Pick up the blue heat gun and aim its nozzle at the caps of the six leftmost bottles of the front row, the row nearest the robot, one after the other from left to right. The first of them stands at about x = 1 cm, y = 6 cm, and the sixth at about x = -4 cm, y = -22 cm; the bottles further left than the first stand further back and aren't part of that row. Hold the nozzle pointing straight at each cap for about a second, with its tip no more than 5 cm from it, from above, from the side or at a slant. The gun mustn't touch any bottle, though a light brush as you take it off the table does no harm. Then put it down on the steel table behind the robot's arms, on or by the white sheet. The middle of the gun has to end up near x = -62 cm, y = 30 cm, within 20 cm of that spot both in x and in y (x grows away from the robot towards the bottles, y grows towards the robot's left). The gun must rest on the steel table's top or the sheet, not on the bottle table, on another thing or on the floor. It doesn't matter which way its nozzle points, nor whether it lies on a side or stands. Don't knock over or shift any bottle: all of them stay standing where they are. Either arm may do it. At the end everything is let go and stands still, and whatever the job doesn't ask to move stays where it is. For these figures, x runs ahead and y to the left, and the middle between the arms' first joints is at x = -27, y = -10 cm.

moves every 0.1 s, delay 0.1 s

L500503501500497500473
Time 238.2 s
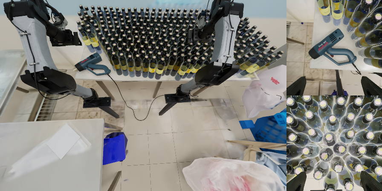C568 R586608391501588548600497505092 L398608376495588547600500510093

L501505502499494499473
L501511505499487498488
L502515508499481498500
L501521508498476497500
L500522507498472497500
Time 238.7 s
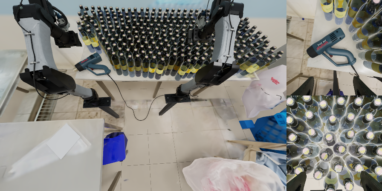C568 R586608391501588548600497505092 L400612378492589545598499520066

L498523507498470497500
L498524508498469497500
L497525509498468497500
L498525509498468497500
L498526508498468497500
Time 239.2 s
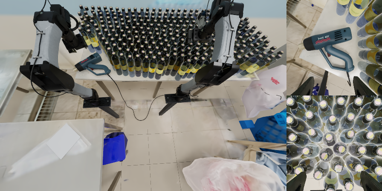C568 R586608391501588548600497505092 L401623381482592536586497551066

L498526508499468497500
L498526508499468498500
L499526508499468498500
L499527508499469498500
L499528507500469498500
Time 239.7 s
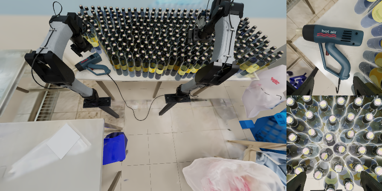C568 R586608391501588548600497505092 L402634385475594522561498579066

L499528507500469498500
L500529506499469498500
L500530505499470499500
L500528504499472499500
L500520503500478500500
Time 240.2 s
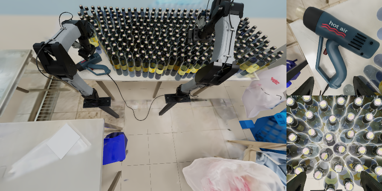C568 R586608391501588548600497505092 L402647387473596508529500596066

L500516503501482500500
L500515502501484500500
L500515501500486500500
L500514501499488500500
L500512501499490500500
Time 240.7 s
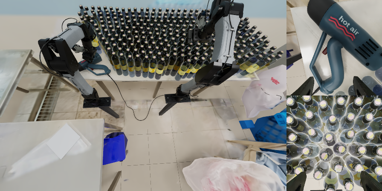C568 R586608391501588547600497505092 L402653388473596502507500600066

L500509501500493500500
L501508501500493500500
L501509501499493499500
L501512501499492499500
L501509501499494499500
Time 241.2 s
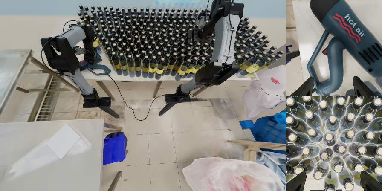C568 R586608391501588547600497505092 L402656388473596498498501600066

L501505500500496499500
L501503500
L501503500
L501503500
L501503500
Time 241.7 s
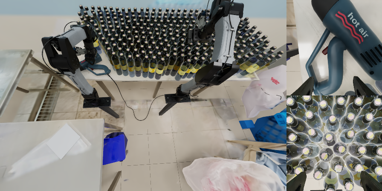C568 R586608391501588547600497505092 L402657388473596497495501600066

L501503500
L500502500
hold
hold
hold
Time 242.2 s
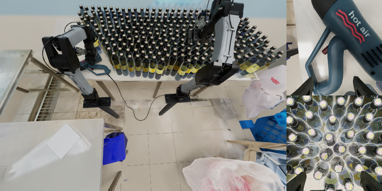C568 R586608391501588547600497505092 L403658388474596497494501600066

hold
L501510500
L501520501
L501530498
L501531497
L500528497
L500517497
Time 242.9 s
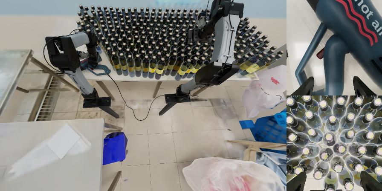C568 R586608391501588547600497505092 L403668389474597498494501600066

L500513498
L500512499
L500513499
L500512498
L500510499
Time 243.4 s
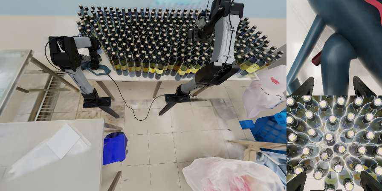C568 R586608391501588547600497505092 L403675389474597497494501600066

L500508499
L500507499
L500508499
L500507500
L500505499
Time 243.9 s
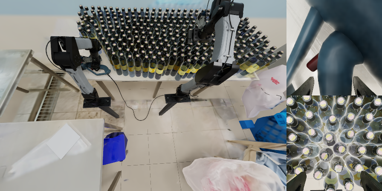C568 R586608391501588547600497505092 L403678389474597497494501600066

hold
hold
hold
hold
L500500500500499500460
L500500500500499500460
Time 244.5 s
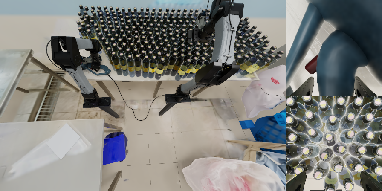C568 R586608391501588547600497505092 L403679389474597497494501600055

L500500499500499500460
L500500499500499500460
L500500499499499500460
L500499499500499500460
L498496499
L497493498
L493482496
L490472495502499499490
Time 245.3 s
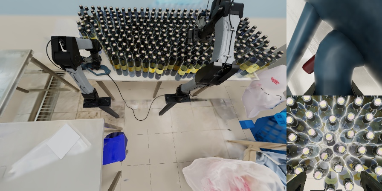C568 R586608391501588547600497505092 L403679389474597497493501600042

L487454496507499497490
L484438505513499497490
L488420515522499495490
L493408524528499494490
L501406528532500492490
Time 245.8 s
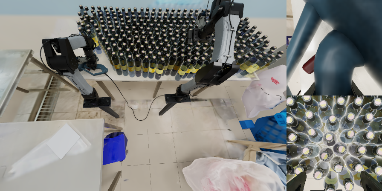C568 R586608391501588547600497505092 L401667383484599496487502599042

L507409526532500490490
L514415522530501487490
L519417519529502485490
L524417517529503484490
L528415514529504483490
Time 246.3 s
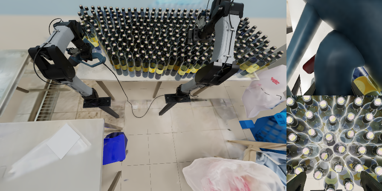C568 R586608391501588547600497505092 L407644388502598520483480597042

L531414510528505481490
L534414507528506480490
L537415503527508479490
L540414500527509479490
L543414495527511478490
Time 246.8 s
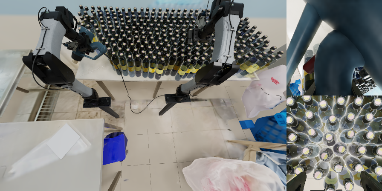C568 R586608391501588547600497505092 L418624390525589537479468592042

L545414491527513477490
L547414486526515477490
L549415482525517476490
L551416477525519476490
L551417472525520476490
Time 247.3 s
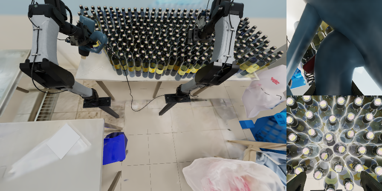C568 R586608391501588547600497505092 L431606388550573546477460589042

L550417467524521476490
L549417464524522476490
L547419460524524476490
L546422456524525476490
L542427453523526477490
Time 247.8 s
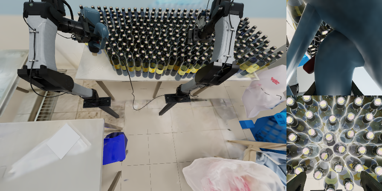C568 R586608391501588547600497505092 L446592382573553542481456588042

L539431450522526478490
L534440450519525480490
L530447452517524481490
L524457455514521484490
L519462458513519486490
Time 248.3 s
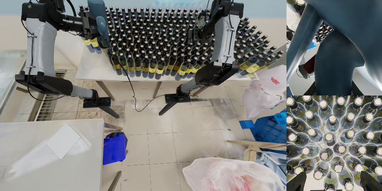C568 R586608391501588547600497505092 L457579373589533530490449585042

L514465462513516488490
L511466465513514490490
L509468468513512491490
L507469470513511492490
L506469471513510493490
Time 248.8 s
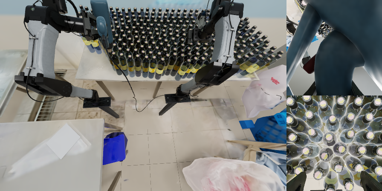C568 R586608391501588547600497505092 L460578370593527524493449586042

L506470471513510493490
L505470472513510493490
L505472474512509494490
L504478481510508495490
L503484489507505496490
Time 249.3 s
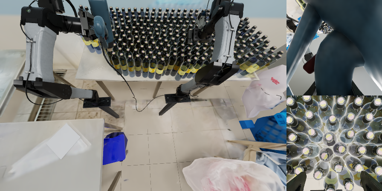C568 R586608391501588547600497505092 L461573365595523520495444583042

L502490496505503498490
L501495498
hold
hold
L499502502
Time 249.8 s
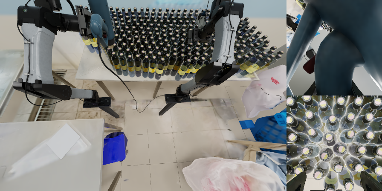C568 R586608391501588547600497505092 L462569362597518518497439579042

L499502502
L499501502
L499501503
L499502503
L499502503
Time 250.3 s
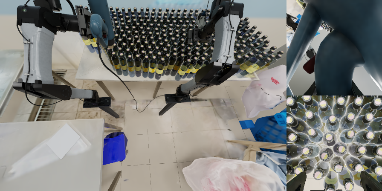C568 R586608391501588547600497505092 L462569362597519517497439579042

L500502503
L501507503
L502512503
L503518502
L504524500495499500490
L502519499495499500490
L501512497495499500490
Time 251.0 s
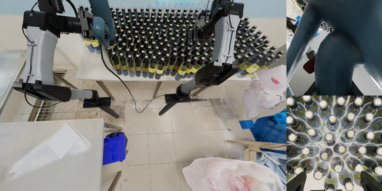C568 R586608391501588547600497505092 L463572363597518518497437578042

L501508497496499500490
L501508497497499501490
L501508497497499501490
L500508498
L500506498
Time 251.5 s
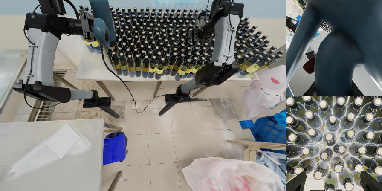C568 R586608391501588547600497505092 L463574363597519518497439579042

L500504499
L500503500
L500501500
hold
hold
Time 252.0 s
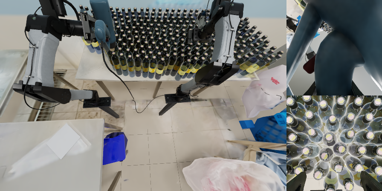C568 R586608391501588547600497505092 L463575363596519519497440580042

hold
hold
L511500497500506500490
L522500494500511500490
L529499493500514499490
L530498497501514499490
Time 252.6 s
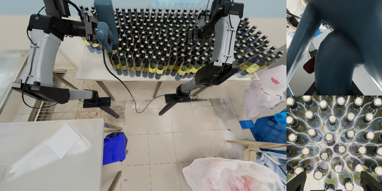C568 R586608391501588547600497505092 L467576360597520511503441581042

L519497500501509499490
L509496502501504499490
L502492503
L501491502
L501492502
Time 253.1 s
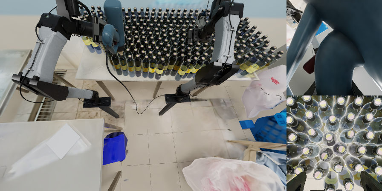C568 R586608391501588547600497505092 L473577359598520501511442581042

L501492502
L501492502
L501494501
L501496500
hold
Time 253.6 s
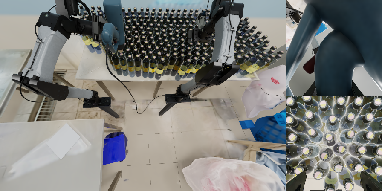C568 R586608391501588547600497505092 L473576360598519502510440579042

hold
hold
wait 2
L509500497500504500490
L516501495500507500490
L519501494499508501490
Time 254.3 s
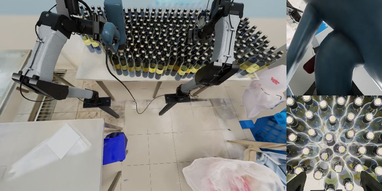C568 R586608391501588547600497505092 L475575359598519499512440579042

L512502497499504501490
L510501497500503501490
L509501497500502500490
L510502498500503501490
L508504500
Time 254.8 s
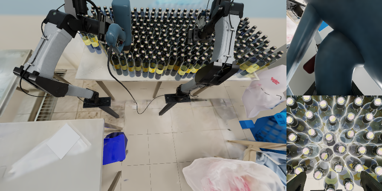C568 R586608391501588547600497505092 L481574356598518490519439577042

L508505501498501502490
L507504500499501501490
L508503500500501501490
L505502501
L502503502
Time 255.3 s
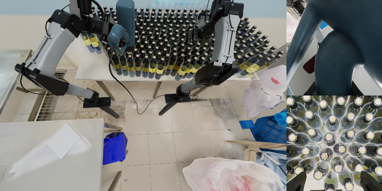C568 R586608391501588547600497505092 L485575355597518485523440577042

L500502503
L500501503
L500501503
L500501503
L500502502
L500502502
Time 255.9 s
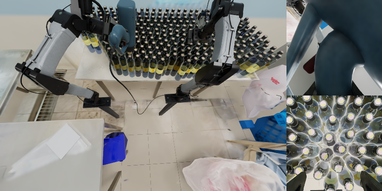C568 R586608391501588547600497505092 L485575355597519485523440577042

hold
hold
hold
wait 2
L510500500500505500490
L520500501500509500490
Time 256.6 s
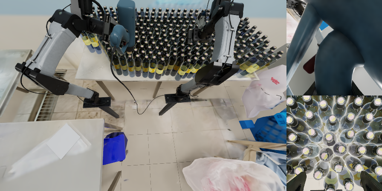C568 R586608391501588547600497505092 L486576356597519486523440577042

L529500502500512500490
L530501502501513499490
L519499499501509499490
L507497496502506498490
L499494495502503498490
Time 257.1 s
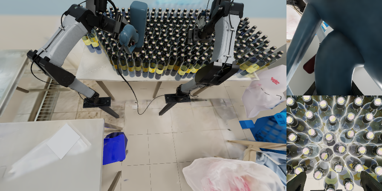C568 R586608391501588547600497505092 L496577358594521474533442575042

L498493495502503497490
L498495495501503498490
L498496495501503498490
L498496496501502498490
L499497498
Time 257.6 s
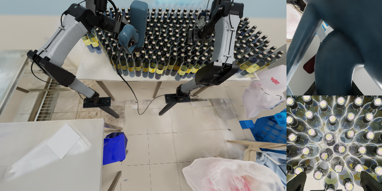C568 R586608391501588547600497505092 L496576357594520473534441574042

L499498499
L499498499
hold
hold
hold
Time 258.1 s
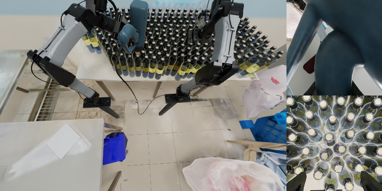C568 R586608391501588547600497505092 L496576356594519472534441573042

hold
L512500498500504500490
L526500496500508500490
L537500496500511500490
L541506498499512501490
L529508501498508502490
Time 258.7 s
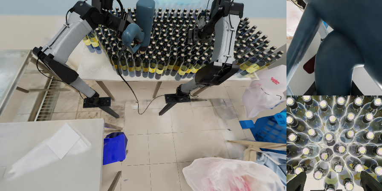C568 R586608391501588547600497505092 L503574354592518464539439569042

L515508502498503502490
L506505502
L503502501
L503503501
L503503501
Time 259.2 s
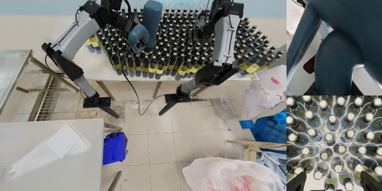C568 R586608391501588547600497505092 L508575354590518460543439567042

L503503501
L502503501
L502503502
L502503502
L502502502
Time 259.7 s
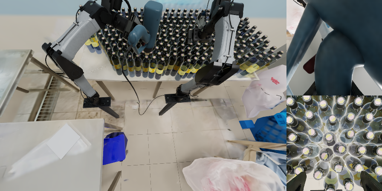C568 R586608391501588547600497505092 L509575354589519459543440567042

L501501501
hold
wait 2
L509499499501502500490
L517498498501504500490
L520499498500505500490
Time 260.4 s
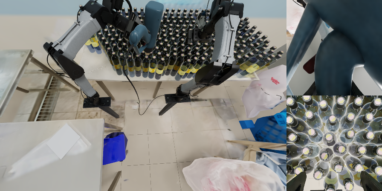C568 R586608391501588547600497505092 L510575354589519459544440567042

L514502499500503500490
L510501500500502500490
L509499500500502500490
L510498499
L509500498500502500490
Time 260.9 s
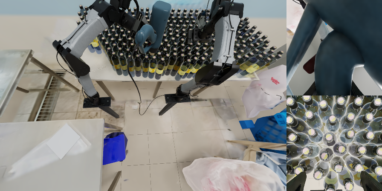C568 R586608391501588547600497505092 L517575354587519455547440565042

L509500499499502501490
L508500500500502500490
L508500500
L505501500
L503500500
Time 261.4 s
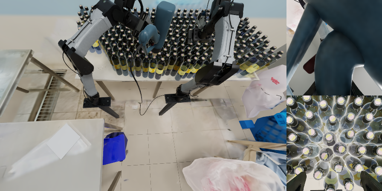C568 R586608391501588547600497505092 L520575353586519452549441564042

hold
hold
hold
hold
hold
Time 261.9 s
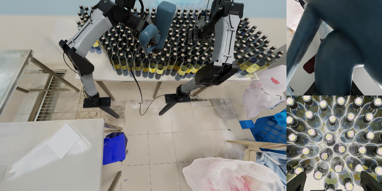C568 R586608391501588547600497505092 L521575353586519452549440564042

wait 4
L497498500
L494496500
L484493504500498501490
L476490508501496501490
L464487517504491500490
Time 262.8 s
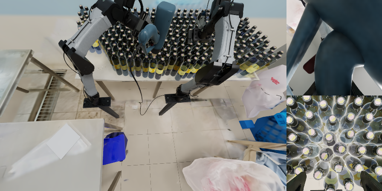C568 R586608391501588547600497505092 L519574352585520452550443565042

L454485525506487499490
L440483527508482499490
L429478524510478499490
L421480517511476501490
L421488515509475503490
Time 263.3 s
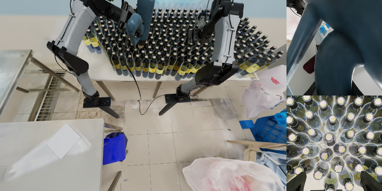C568 R586608391501588547600497505092 L499571367594525475535442574042

L426499514507474505490
L429508515506473506490
L431515511503473508490
L432517507502473509490
L434518502502473509490
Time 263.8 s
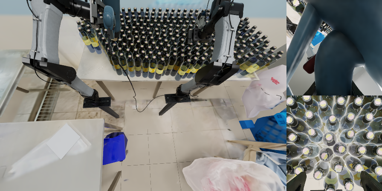C568 R586608391501588547600497505092 L468569375594532515509438578042

L436519499503473509490
L438523494501473509490
L440526492500474510490
L443530489498474510490
L445532489497474510490
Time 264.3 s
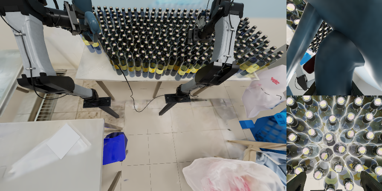C568 R586608391501588547600497505092 L442575375576541551484436575042

L446534486496473510490
L447536484495473510490
L449538482493473509490
L450540481492473508490
L451542480490473508490
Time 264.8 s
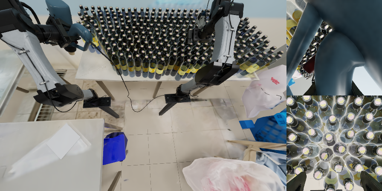C568 R586608391501588547600497505092 L419585370545550574463435566042

L451543479488474507490
L450544477487474506490
L449545475486474506490
L449546472484474504490
L449545470483474503490
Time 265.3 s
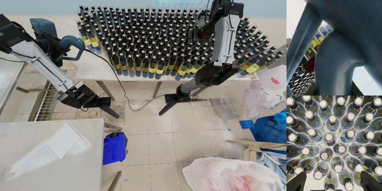C568 R586608391501588547600497505092 L398597362510561578444438555042

L448545466482475501490
L448545463481475500490
L451542457480475499490
L455540452479475498490
L458535447480475497490
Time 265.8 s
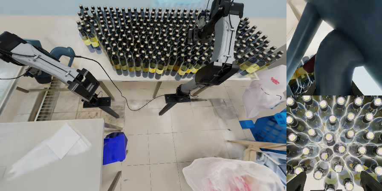C568 R586608391501588547600497505092 L377609349482574564427446542042

L461533444480474496490
L464531440480474493490
L467529437481474492490
L470527432482473491490
L473523429482473491490
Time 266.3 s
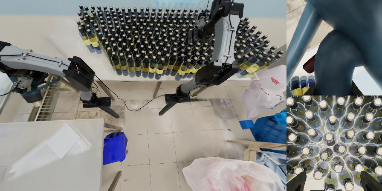C568 R586608391501588547600497505092 L360618329468586540412457522042

L478520426482473490490
L481518423482474490490
L489519419483473489490
L495520416483473488490
L504521414483473486490
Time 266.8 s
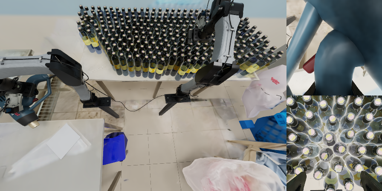C568 R586608391501588547600497505092 L349625302469594515405469493042

L510521413484473484490
L519523413485473483490
L526524414485473482490
L535525417486474481490
L541525420487475481490
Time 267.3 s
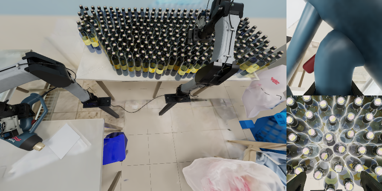C568 R586608391501588547600497505092 L350634271481598497409481463042

L546525427489477481490
L549525435490478481490
L549524446491482481490
L548524454492484482490
L547525464494487483490
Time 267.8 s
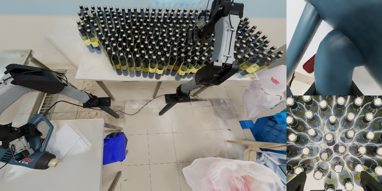C568 R586608391501588547600497505092 L360644245496599487420489440042

L547527472496488483490
L544528483498491483490
L541529490499493483490
L536524495499496484490
L533520498500497485490
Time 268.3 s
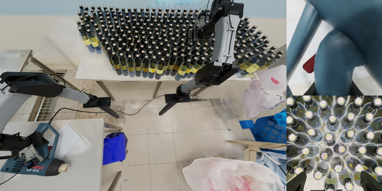C568 R586608391501588547600497505092 L367651235501599483427490432042

L531515499500497486490
L529513499499497486490
L528512500499498486490
L528512501499498486490
L528511501499498486490
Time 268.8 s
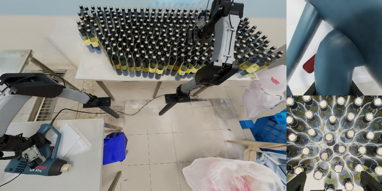C568 R586608391501588547600497505092 L368653235502599484427490432042

L528510501499498486490
L525507499499498488490
L520503497498498490490
L514501497498498492490
L509500498498499494490
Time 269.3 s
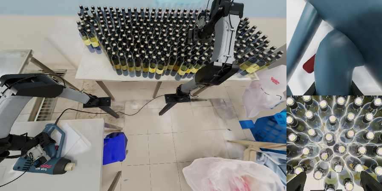C568 R586608391501588547600497505092 L373656235510598484428496431042

L506500499499499497490
L503500499
hold
hold
hold
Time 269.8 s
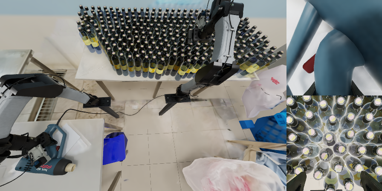C568 R586608391501588547600497505092 L375656235514598483428498431042

L500503500
L499506500
L499507500
L498508499
L498508499
L498507499
L498507499
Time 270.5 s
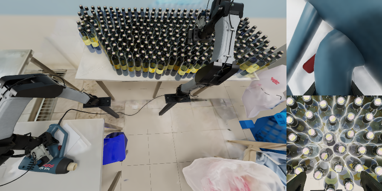C568 R586608391501588547600497505092 L376659235515598484428499431042

L498508498
L498507499
L499508499
L499508499
L499508500
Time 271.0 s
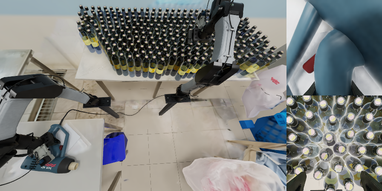C568 R586608391501588547600497505092 L375661235514598483428498431042

L500510502
L500513502
L500500500500500500490
L500500500
hold
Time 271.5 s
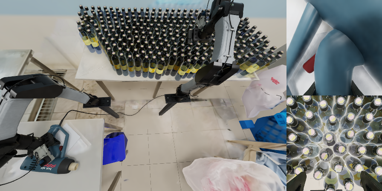C568 R586608391501588547600497505092 L375661234513597482428497431042

hold
L499500499500500500525
L499500499500500500525
L499500499500500501521
L496501501
L496501502
L496501502
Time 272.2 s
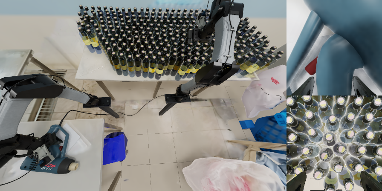C568 R586608391501588547600497505092 L376661233516597480428497430065

L496494502
L496486502
L496467500
L497452499
L496443497498500502500
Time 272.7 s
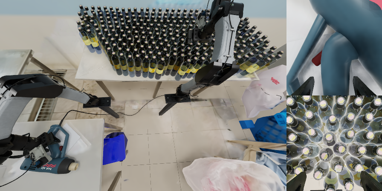C568 R586608391501588547600497505092 L376655234515597483428499430065

L496440496497500503500
L496454496497500503500
L496470496
L497489499
L497499499
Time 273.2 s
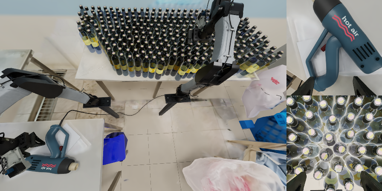C568 R586608391501588547600497505092 L375633234513597479428495431065

L498504500
L498504500
L498504500
L498503500
L499502500
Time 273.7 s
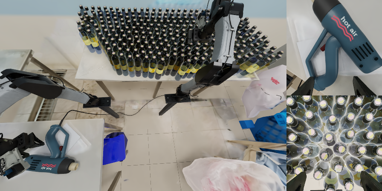C568 R586608391501588547600497505092 L375634233513597480428496431065

hold
hold
hold
hold
hold
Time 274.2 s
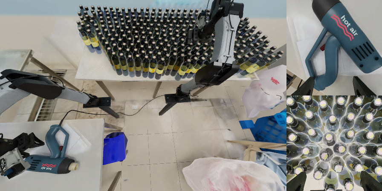C568 R586608391501588547600497505092 L375634233513597481428496431065

hold
hold
hold
hold
hold
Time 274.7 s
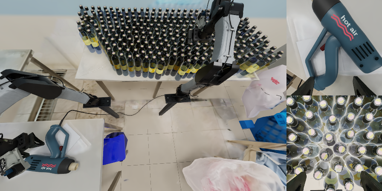C568 R586608391501588547600497505092 L375634233513597481428496431065

hold
hold
hold
hold
hold
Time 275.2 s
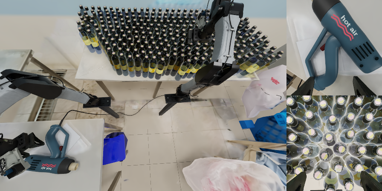C568 R586608391501588547600497505092 L375634233513597481428496431065

done
